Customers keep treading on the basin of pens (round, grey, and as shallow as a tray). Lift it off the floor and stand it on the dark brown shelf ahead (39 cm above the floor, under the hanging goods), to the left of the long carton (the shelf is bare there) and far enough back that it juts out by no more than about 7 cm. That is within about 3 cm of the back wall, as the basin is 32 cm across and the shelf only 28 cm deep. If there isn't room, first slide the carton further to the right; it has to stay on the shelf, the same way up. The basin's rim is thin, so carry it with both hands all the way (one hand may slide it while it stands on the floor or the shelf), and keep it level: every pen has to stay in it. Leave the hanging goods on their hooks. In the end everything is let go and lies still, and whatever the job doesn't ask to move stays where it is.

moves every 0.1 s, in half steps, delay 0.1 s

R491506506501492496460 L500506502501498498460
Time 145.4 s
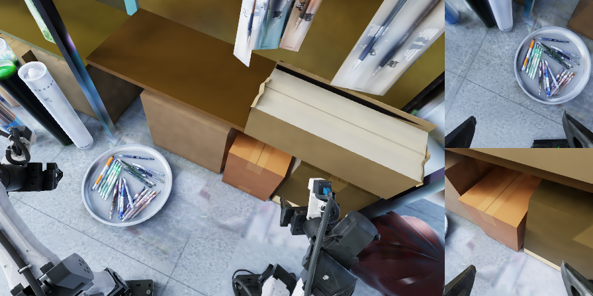C561 R566664303496555583600499505092 L400669314500590544600497505092

R485514514500484490460 L499512502503496497460
R473526523502474481463 L497520505509494494464
R465532527502468475481 L500522508512492491482
R460538528502466473491 L503522505518488487491
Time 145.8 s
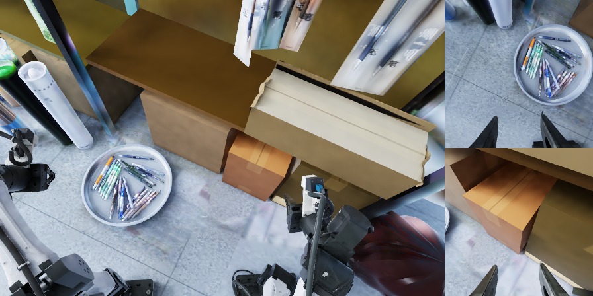C561 R563667306490555583599494516039 L399674315502590543600495507039

R460538528503466468500 L504522507521486486500
R458538529503466468500 L506524507523484484500
R458540531504466466500 L506526507522486482500
R457542533504466466500 L508528508522486480500
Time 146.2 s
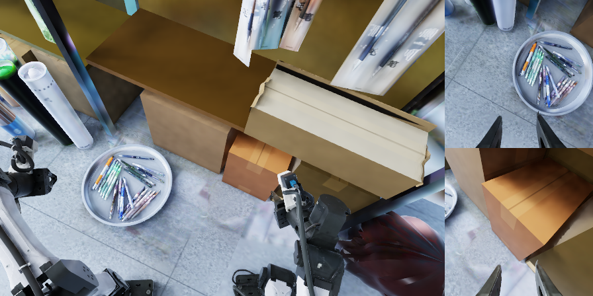C561 R553673312478555580589478539035 L398682316504587550598487514034

R455548534502466465500 L506526509522486482500
R453552534502466465500 L508526508522486482500
R451550535505466464500 L508524506524484482500
R448550533505468464500 L508526506524484480500
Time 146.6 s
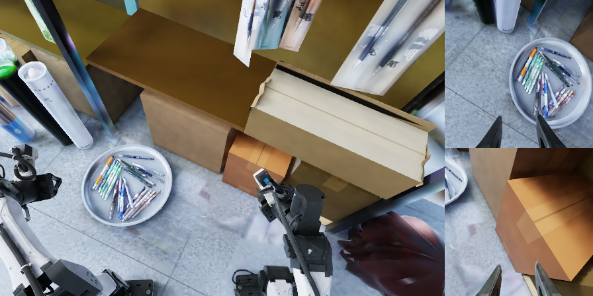C561 R543680318471558576574463556035 L397691317506582558596478520034

R446550532507468463500 L508526508524486480500
R446552532507468461500 L508526508522486480500
R446554530509468461500 L508524506522486480500
R443554528511468460500 L505524505522486482500
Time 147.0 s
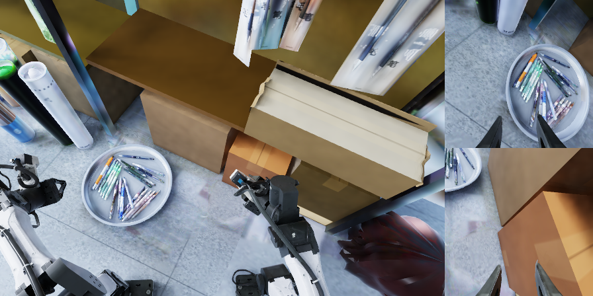C561 R532688324466561572554450568035 L397699318508576565591468526034

R440554525513468460500 L505524505524486482500
R465534515509480471500 L507508504517490486500
R463534509511480470500 L509508504517492484500
R451536510515478469500 L504512507521490486500
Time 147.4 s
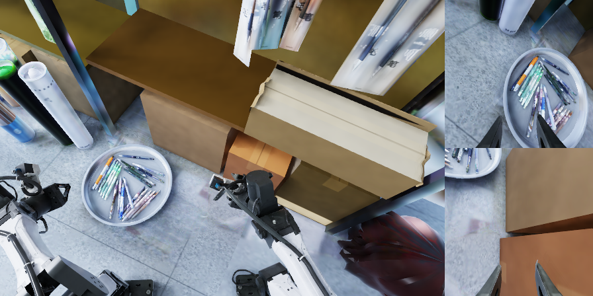C561 R523696327466563570535440572035 L397705319509570571587460529034

R460534506510482475500 L505510503518492487500
R461540501511482470500 L506512501515492486500
R453536501517480469500 L501510504519492487500
R463530499512484474500 L502506501516492488500
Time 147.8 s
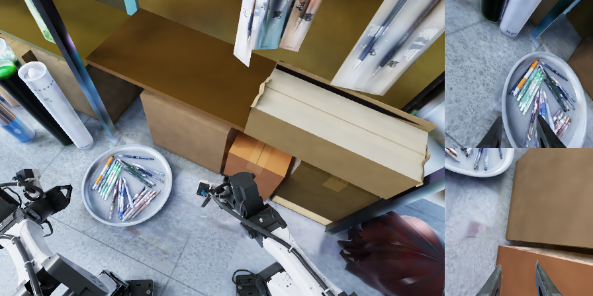C561 R513701327464563569516431571035 L396710319508565576584454531034

R464538495514484472500 L506512501515492486500
R452536497520480470500 L503514503517492486500
R462534495514484474500 L504510501513494486500
R463540493513484470500 L506514501513494485500
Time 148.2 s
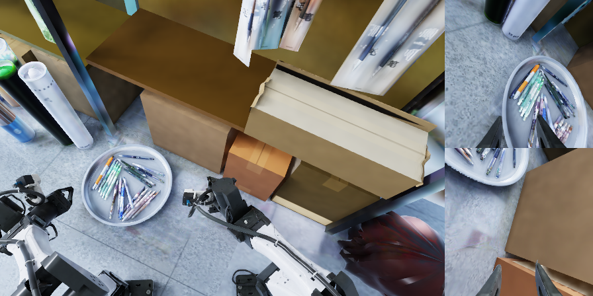C561 R505706326464562569502426567035 L396713319507561579580449532034

R453536493520480470500 L502520501515494486500
R461530493515484476500 L504518499511494485500
R464540488516484471500 L508520498510494483500
R454538489520482470500 L502518501513494486500
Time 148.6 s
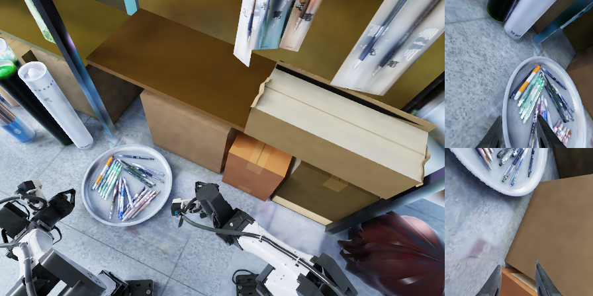C561 R497712325464562570485422561035 L396717319507556582576444532034

R462534489514484474500 L504514499511496487500
R464538488516484471500 L505518497510494483500
R453534487522482472500 L503516497513494486500
R462532487519484475500 L505514497509496487500
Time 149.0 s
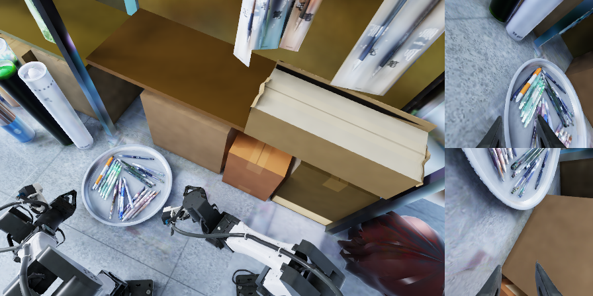C561 R487718322463559571468420550035 L395721319505551586573439532034

R468532487516486473500 L507514496509496485500
R469524491519488477500 L502508500510496489500
R463526491517486477500 L503510497509496487500
R472516495514488482500 L505508497507498488500
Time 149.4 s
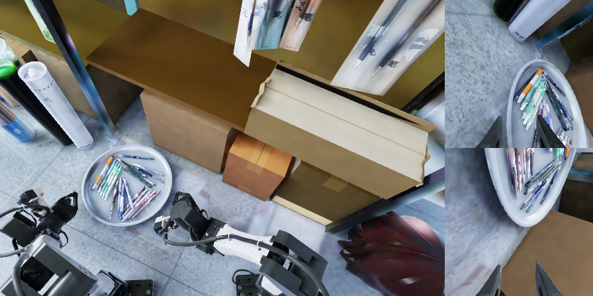C561 R482723319464559572456421543035 L396724318505549587569435532034

R475508498513490486500 L504504499506498490500
R471500501514492490500 L502500500507500494500
R471502499512492491500 L502500500507500494500
R473498500512494491500 L502500500507500496500
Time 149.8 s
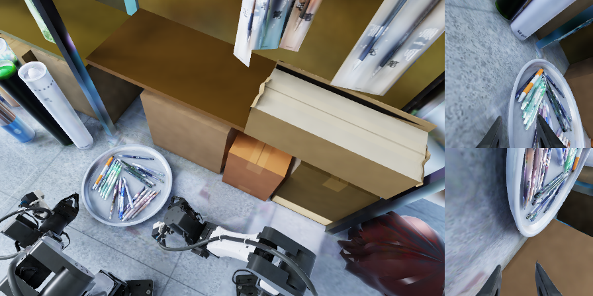C561 R479727317464559572447423536035 L396725318505547588566432533034

R472492503511494493500 L502500500505500497500
R470490503511496495500 L502500500505500495500
R468488504512496497500 L502498500505500497500
R470488505510496500500 L502498500505500497500
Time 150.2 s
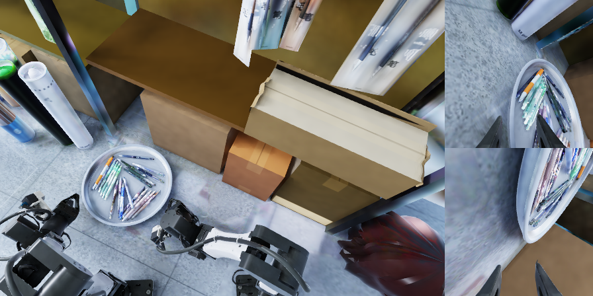C561 R477730316465559573441426532035 L396726318505546589565431533034

R475486508508498500500
R479484507507498502500 L500496500
R479482507507498502500 L500494500
R481482507505498503500 L500494500
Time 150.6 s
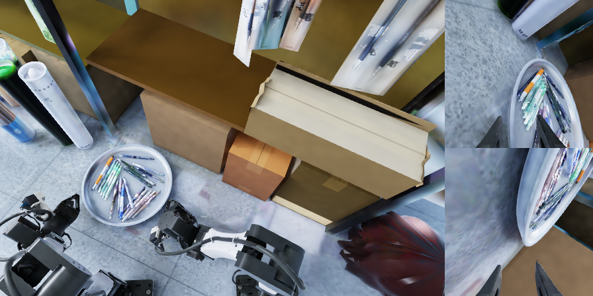C561 R476730316465558573440426530035 L396727317505546589564430533034

R481484507 L500494500
R481484507505500503500
R484488504
R492492502
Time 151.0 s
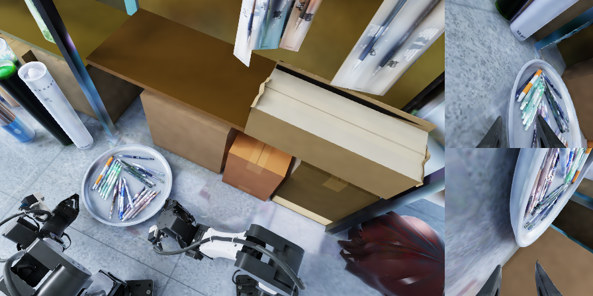C561 R475729317464557574440425529035 L396726317505544589564430531034

R499496502
hold
hold
hold
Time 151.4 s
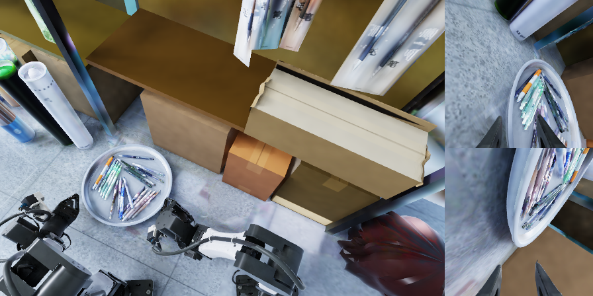C561 R474728317464556575441425528035 L396726317506544590564429531034

R487516507 L504520509
R479530514 L508536515
R481536513 L514546513
R487534514 L518542514494500493500
R487524514 L514532515495498497500
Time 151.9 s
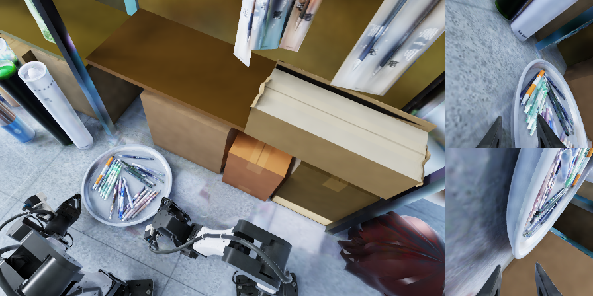C561 R470733319464556575441424528035 L396730319505542591565429529034

R487520514 L512528516495498497500
R492518510 L511528512493496498500
R495516512 L509524510493496498500
R495516512 L507522511494496499500
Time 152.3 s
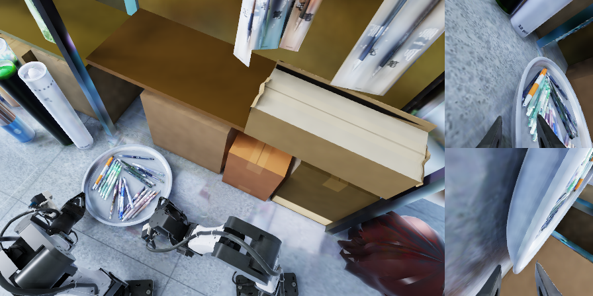C561 R468736320464555575441424527035 L398734322506542591564429529034

R495516512 L505522511494496499500
R495518512 L507524511494496499500
R499514511 L506520507496496499500
R502510508498500500494 L505514503496498499494
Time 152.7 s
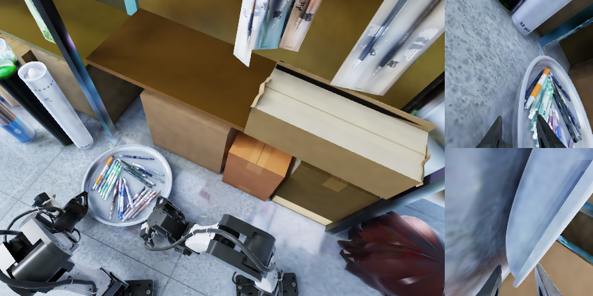C561 R466738321464555575441424527035 L399736323506542591564429529034

R503506505498498500494 L502510501496498499494
R503506503 L502506501
R505508503 L502506501
R505508503 L501506504
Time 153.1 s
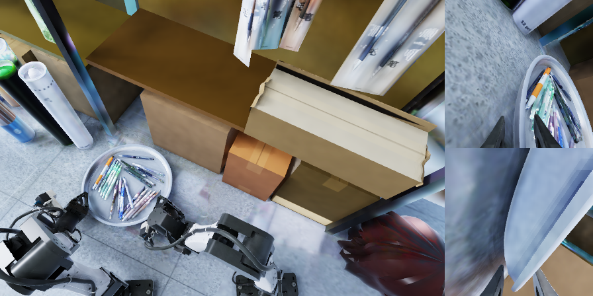C561 R466737322464555575441424527029 L399736323505542590564429529029

R504508501 L500506502
R502506500 L500506500
R501506498
R503504497498500500494 L502502500498500499494
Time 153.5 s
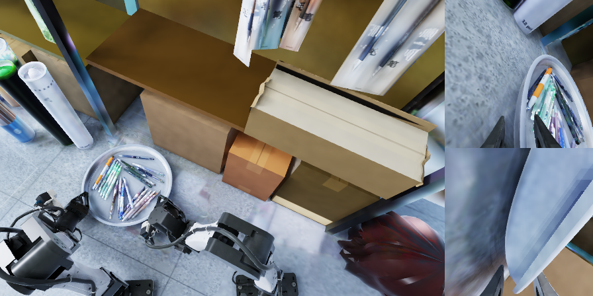C561 R466738322463555575441424527029 L399737323505543590564430530029

R504504499498502500494 L502502500498500499494
R504502499500502500488 L499498502500500502488
R504502499500502500488 L497496503500500502488
R504500499500502500489 L498496500500500502490
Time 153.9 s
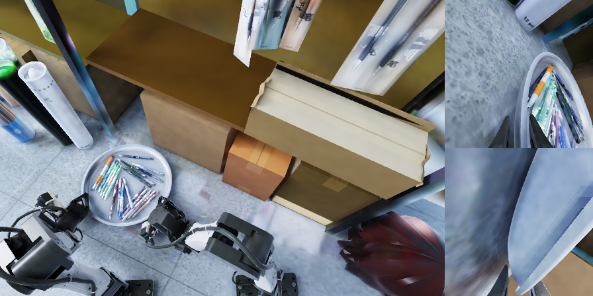C561 R466738322463556574440424527018 L400737323505544590563429531017

R502498500500502500491 L496498501500500502491
R502496500500502500495 L496498501500500502494
R502496500500502500495 L496498501500500502495
R502496500500502500495 L496498501500498502504
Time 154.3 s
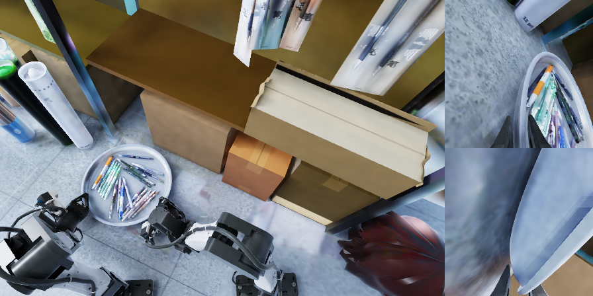C561 R466739322463556574440425527016 L400737323505544590563429531016

R502496500500502500504 L496498501
hold
hold
hold
R502496501
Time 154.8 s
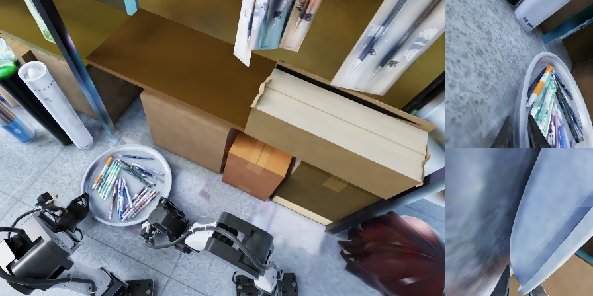C561 R466739322463556574440425528016 L400737323506544590563429531016

R502496501
hold
hold
hold
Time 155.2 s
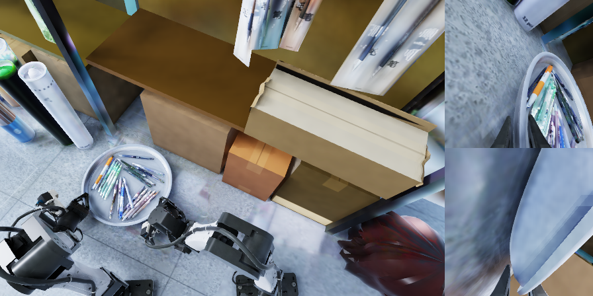C561 R467739322464557574440425528016 L400737324506544590564429531016

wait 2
R500482500 L500484500
R500468500 L500468500
R498440500 L500440500
R495416503 L496416501
R493388506507498502500 L495388503506500501500
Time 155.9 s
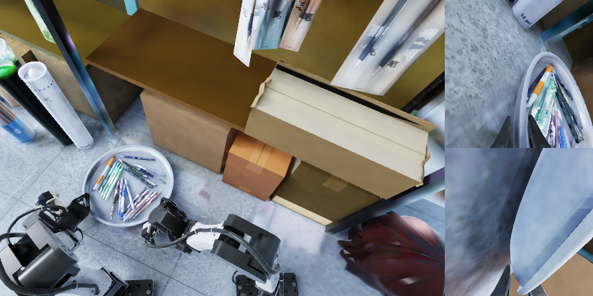C561 R469734320465560572439427532015 L402733322506548588563430534016

R493370506509500504500 L493368506509500502500
R495356503512498505500 L495352503511500503500
R496350501512498507500 L498344500513500503500
R500348498512500507500 L501342496513500503500
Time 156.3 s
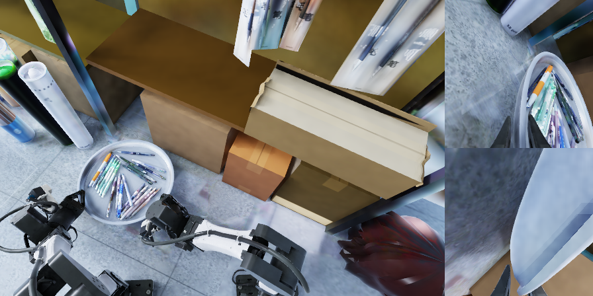C561 R470717318466562571438429533015 L404716320506549587563431535016

R502346493514498507500 L502340491513500503500
R504344491514498507500 L505338488514500505500
R507344488514498507500 L509338485514500505500
R509344487512498507500 L510340483513500503500
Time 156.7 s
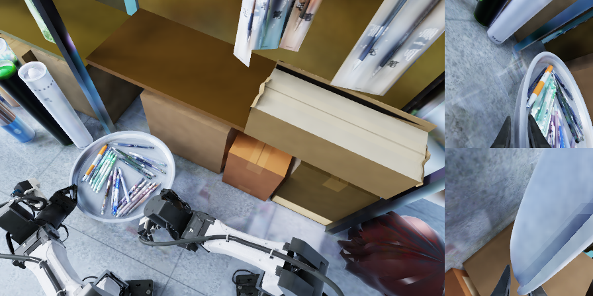C561 R473699316466562571438428533015 L406698317506549587563431535016

R509344485512498507500 L512340481513500503500
R511344485512498507500 L514340480513500503500
R511346485512498507500 L516340480513500503500
R511346485512500507500 L514342482513500503500
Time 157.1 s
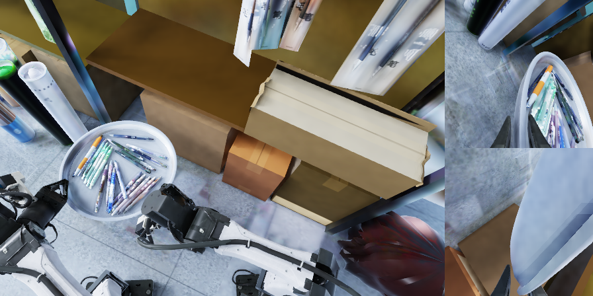C561 R476675312465561571438428532015 L409674313505549587563430535016

R511346487512500507500 L514344482511500503500
R506350490510500508500 L511348487511500503500
R499358494510498506500 L505358488509500502500
R494378499508498506500 L499380494509500502500
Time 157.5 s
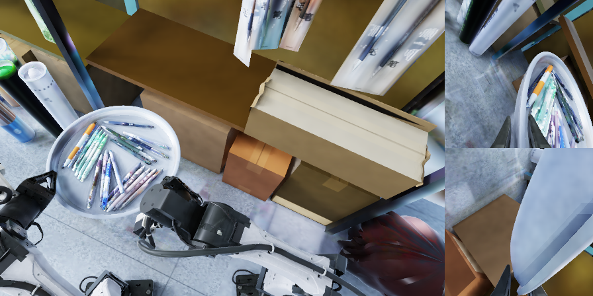C561 R480652308465560572438428530015 L413651309504547588563430534016

R490392502508498506500 L495394497507500502500
R489416505508500506500 L494422499
R487432505508500506500 L494438501
R489456505505500505500 L494464501
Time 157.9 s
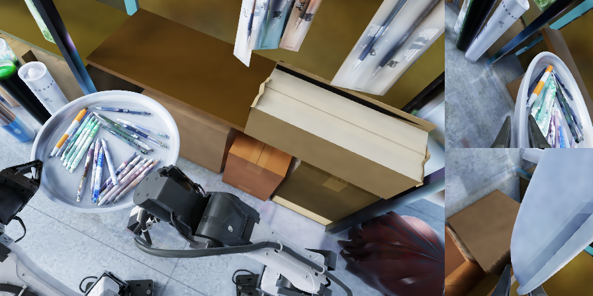C561 R480640308465559572438427530015 L413637309504546589564430533016

R489470505506498507500 L494476499
R491478504506498507500 L496484499
R491480504506498507500 L498486499
R493480504505498505500 L498488499
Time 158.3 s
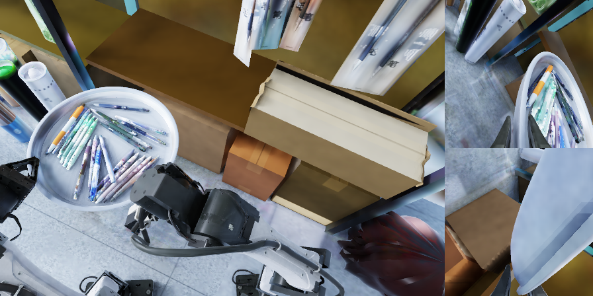C561 R479638308465559572438427530015 L413636309504546589564431533016

R493480504505498505500 L498488499
R493482504505500505500 L498490500
R495484503505500505500 L500496502
R497488503
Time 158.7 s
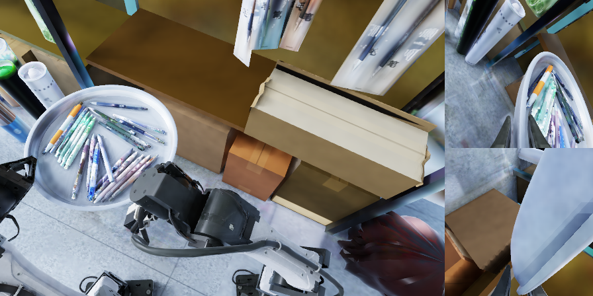C561 R479637308464558573439426529015 L412634309503545589564431533016

R499490502
R499490502
R499490502 L503500503
R500492502 L502502501
R500492500
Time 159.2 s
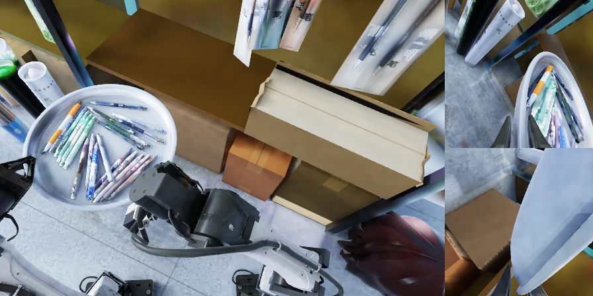C561 R478637308464558573439426528015 L412634309503544590564430532016

R500494500 L504502501
R500494500 L504502501
R500494500 L504502499
R500496500 L504502499
R500496500
R500496500
R502496500
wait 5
R510496508499502502500 L510502514500504498500
R517498518500506500500 L518502531500506498500
R528498530500508500500 L530502554500508498500
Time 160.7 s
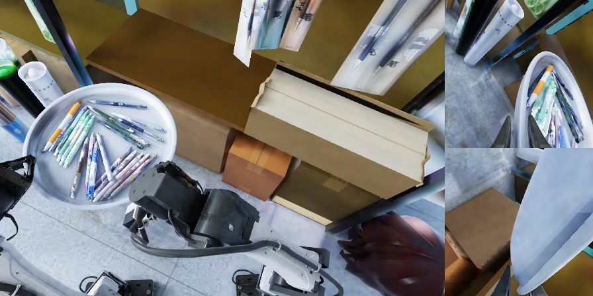C561 R479636309465557574439426528015 L413634311504544590565430531016

R538500538498510500500 L539504567500510498500
R530502532498508500500 L531506552498506499500
R530508532496508501500 L532508554498506499500
R531512536494508501500 L534508564498508499500
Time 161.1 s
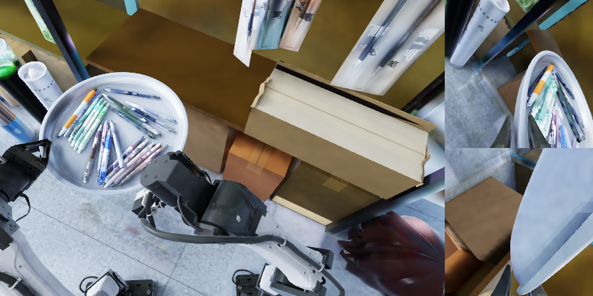C561 R484635316470555578441425530015 L418633321510543590566430526016

R533514535494508501500 L535510568496510499500
R534516537492508502500 L538510569496510499500
R536516537493510504500 L540502570498510500500
R533512535493508504500 L537492567502508501500
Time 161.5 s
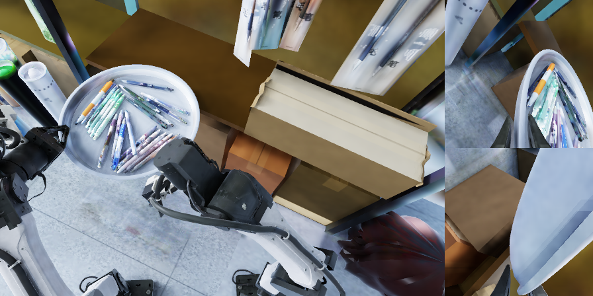C561 R491635323476555580442426534016 L425636333517545588567430523016

R533512535493508504500 L539490567503508503500
R534512537493510506500 L540490570503508503500
R531512536493510506500 L538488569503508503500
R530514538493510506500 L538490571503508503500
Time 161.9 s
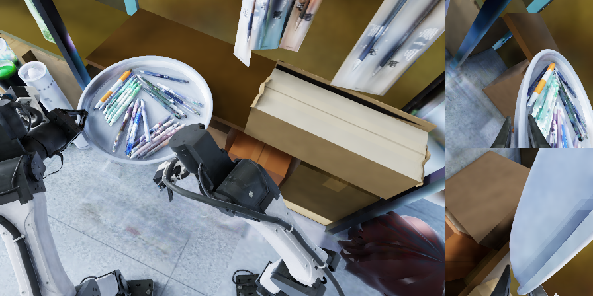C561 R496635329481555581444426537016 L431636342522545586568430519016

R530514540493510506500 L539492573503510503500
R526514539493508504500 L533492568503508503500
R525518541493508504500 L532496570502508501500
R524518546493508504500 L533492574505506503500
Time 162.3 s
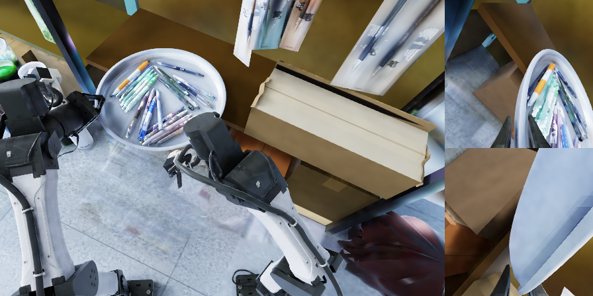C561 R503635336486555582448425541016 L439636355530546584570430514016

R524518546493508504500 L532494572505506503500
R523520542493508504500 L531496567505506503500
R515522537493506504500 L522496556505504503500
R512524532493504504500 L518498549505502503500
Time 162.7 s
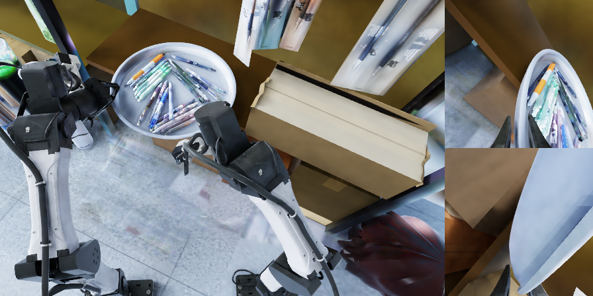C561 R508636342491555583450425544016 L445637364534546582570429510016

R509530529493504504500 L514504542505502503500
R508538525493502504500 L512512538505500503500
R502548518491502504500 L505520530
R504552507489502505500 L507528521
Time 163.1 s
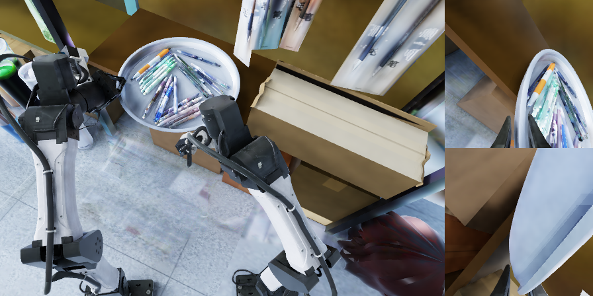C561 R509637346493554584451425544016 L447638370536545582570429508016

R505542497489500505500 L509520510
R504530491491498504500 L507506504
R503526489491498504500 L506500501
R503524489491498504500 L506500501
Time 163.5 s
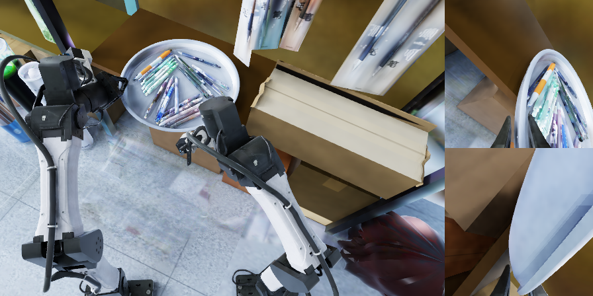C561 R510640348494554584452425545016 L448641372536545582570429508016

R501522489491498504514 L504500501
R501520489489498505509 L504500499
R498524490488494501522
R491538496486492493516
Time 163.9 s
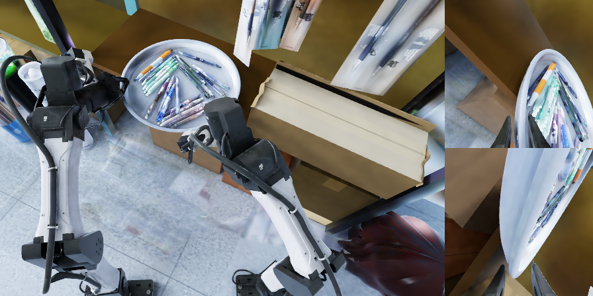C561 R512636346494550586459420544033 L448641371535545582572431507016

R486546501483490490508
R484550504483490488500
R484550504483490488500
R485546506485490489500
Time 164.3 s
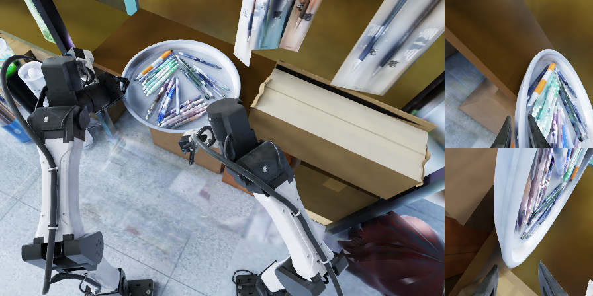C561 R512636346493552585459421545042 L448641371535545582572431507016

R491524498493492489500 L504500501500496500500
R499504486500496492500 L509498502499490502500
R504478464509498494500 L515494502499482504500
R507458445517498496500 L517490502498476509500
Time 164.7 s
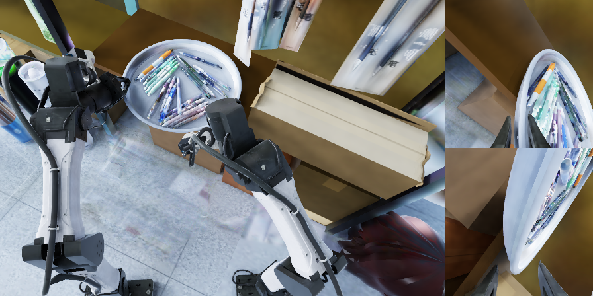C561 R511638345491553584456422545042 L450641372532545583572431510016

R509454444518500498500 L509490502500478508500
R507452436520502499500 L505490503500474508500
R499464438518506498500 L505490503502470508500
R493476446516506496500 L503490503502470508500
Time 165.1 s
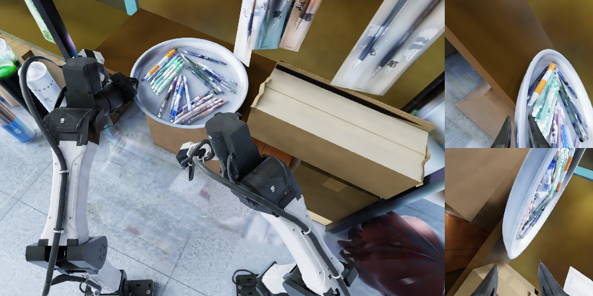C561 R509631335488546588454419536042 L455641372524547585571432518016

R497484453514510499500 L501492504503470505500
R502490458510510500500 L497492503503472505500
R501492463511510501500 L497492503503474505500
R505492470509510502500 L495492503503476505500
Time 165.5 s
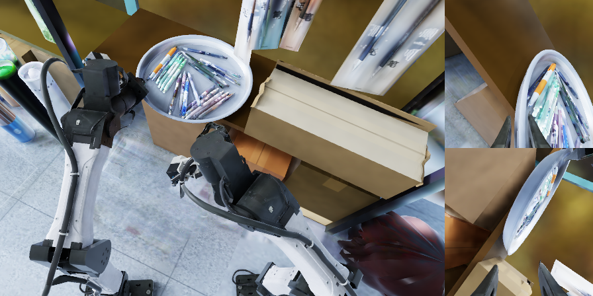C561 R505629327488541590453417531042 L459641372514547587570433526016

R508494473507510502500 L493492504503480505500
R510494483506510501500 L491492504503484505500
R514496488504508501500 L493492506503484505500
R515498492504508499500 L498492507501484506500
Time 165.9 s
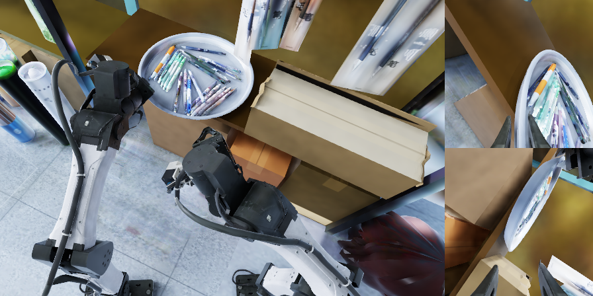C561 R504628325489539591455416530042 L460641372508547588568433530016

R513500493502506500500 L502492508501482504500
R510500491 L504490509503482503500
R510500491 L501490512503482503500
R509498494 L493490512503486503500
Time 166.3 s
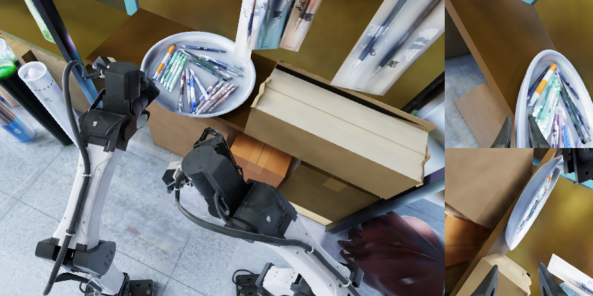C561 R505629324491539592455416531042 L462641371502548588566434535016

R507498496 L489490513503490503500
L486490512503492503500
L486490510503492503500
L486490510503494503500
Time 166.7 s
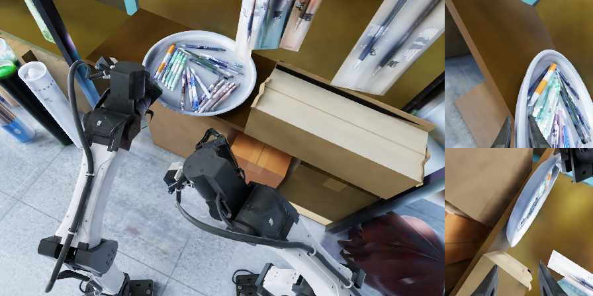C561 R506628324492538592456416531042 L463641372500548588566434536016

L485490508503494503500
L487492505503494503500
L490492502503496503500
L492492500
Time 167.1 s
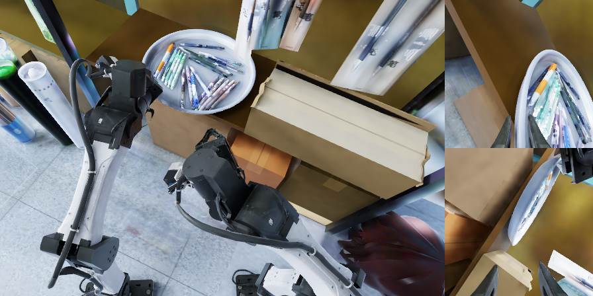C561 R506628324492538592455416531042 L462641373499548588566434537016

L494492499
L496492501
L496492501
L498492499
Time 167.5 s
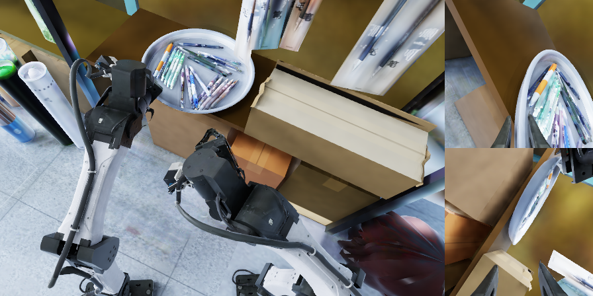C561 R506628324492538592455416531042 L462641373498548588566434537016

L498494499
L500492498
L500494498
L500494498
L498494499
L500494498
L500494498
L500494498
L500496498
L500496498
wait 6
L500496500500500500514
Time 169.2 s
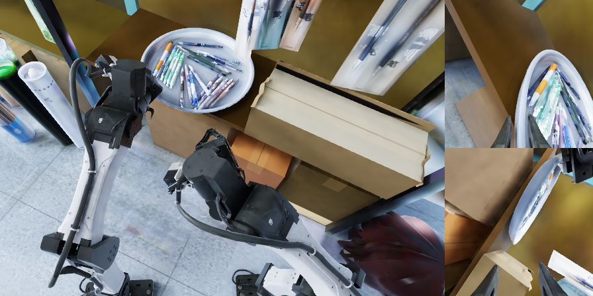C561 R506628324492538592455416531042 L462640373498548588566435537015

L500496500500500500509
L500498500500500498522
L504514501495500497516
L505516503495502495509
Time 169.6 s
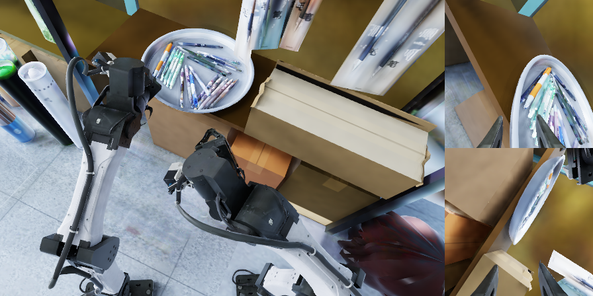C561 R506628324492538592455416531042 L461637373496545589567435536037

L505516503495502495500
L507516502495502495500
L507516502495502495500
L500500492495502495500
L495486481495502495500
L483458463
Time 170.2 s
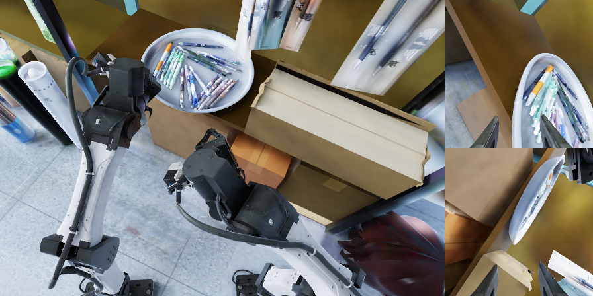C561 R506628324492538592455416531042 L461636371497547588567435537042

L474446453
L472454445
L475464448
L479480449
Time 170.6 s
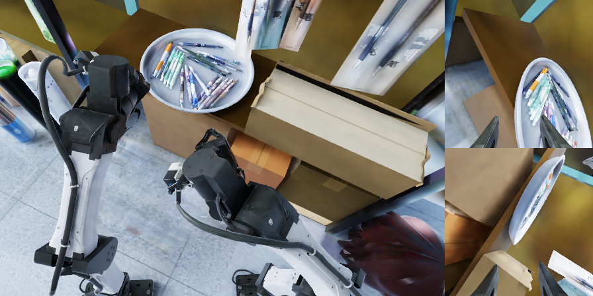C561 R506628324492538592455416531042 L456628362497547588566434537042

L484490461
L488504468
L490518476492502502500
L491524480492502502500
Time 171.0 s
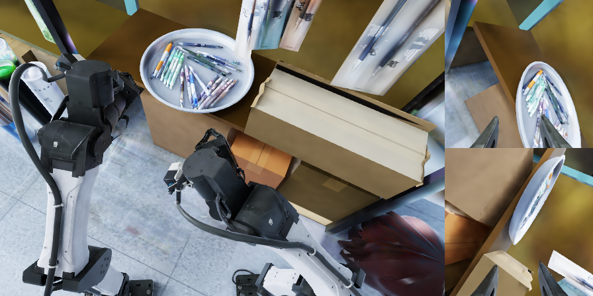C561 R506628324492538592455416531042 L453623356496544590565433536042

L491522482492504502500
L492518483494504501500
L494514485
L496516484
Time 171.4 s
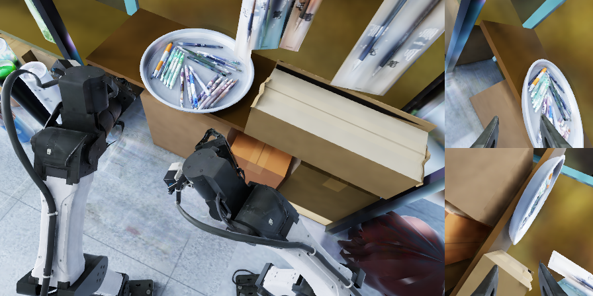C561 R506628324492538592455416531042 L452624353497545589565433536042

L495514487
L496514491
L499516496
L500518500
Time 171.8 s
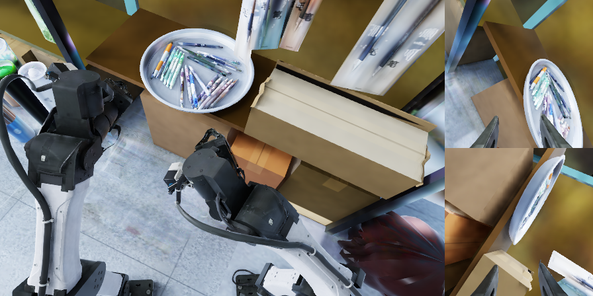C561 R506628324492538592455416531042 L451624350497545589565433536042

L501518504
L501518504
L501518504
L500514502
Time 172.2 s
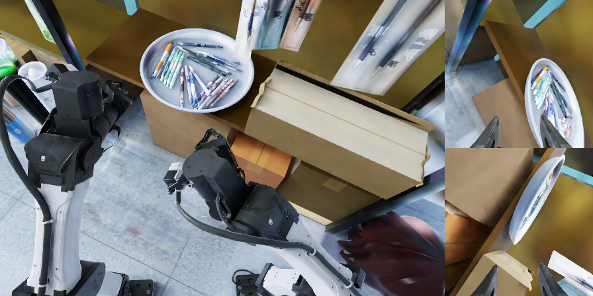C561 R506628324492538592455416531042 L451625350497546589565434537042

L500506502
hold
hold
hold
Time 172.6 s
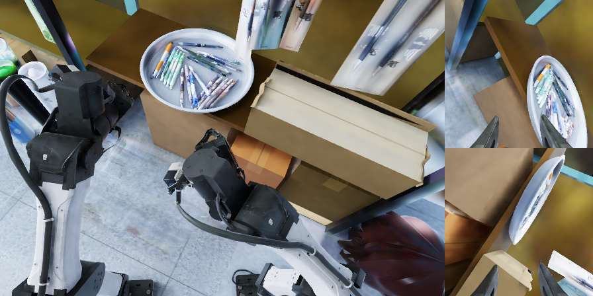C561 R506628324492538592455416531042 L451626351498547588566434537042

hold
hold
hold
hold
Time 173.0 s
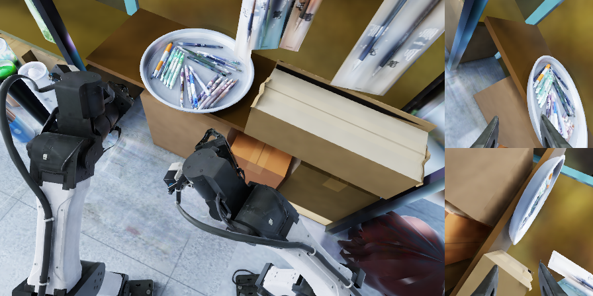C561 R506628324492538592455416531042 L451626351498547588566434537042

hold
hold
hold
hold
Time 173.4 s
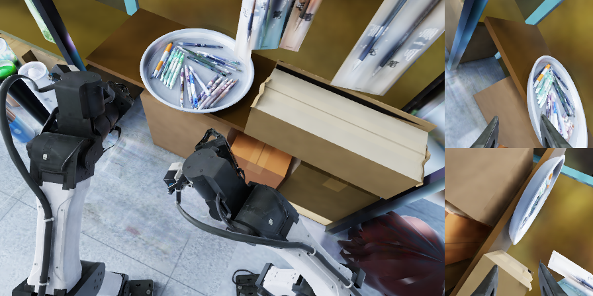C561 R506628324492538592455416531042 L451626351498547588566434537042

hold
hold
hold
hold
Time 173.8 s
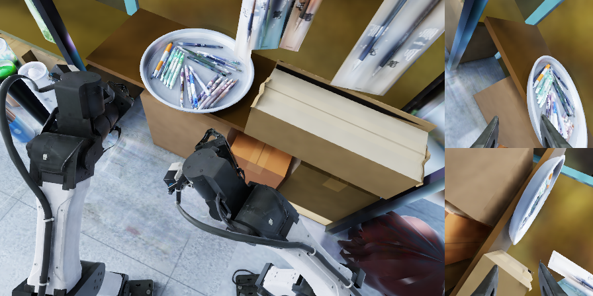C561 R506628324492538592455416531042 L451626351498547588566434537042

done
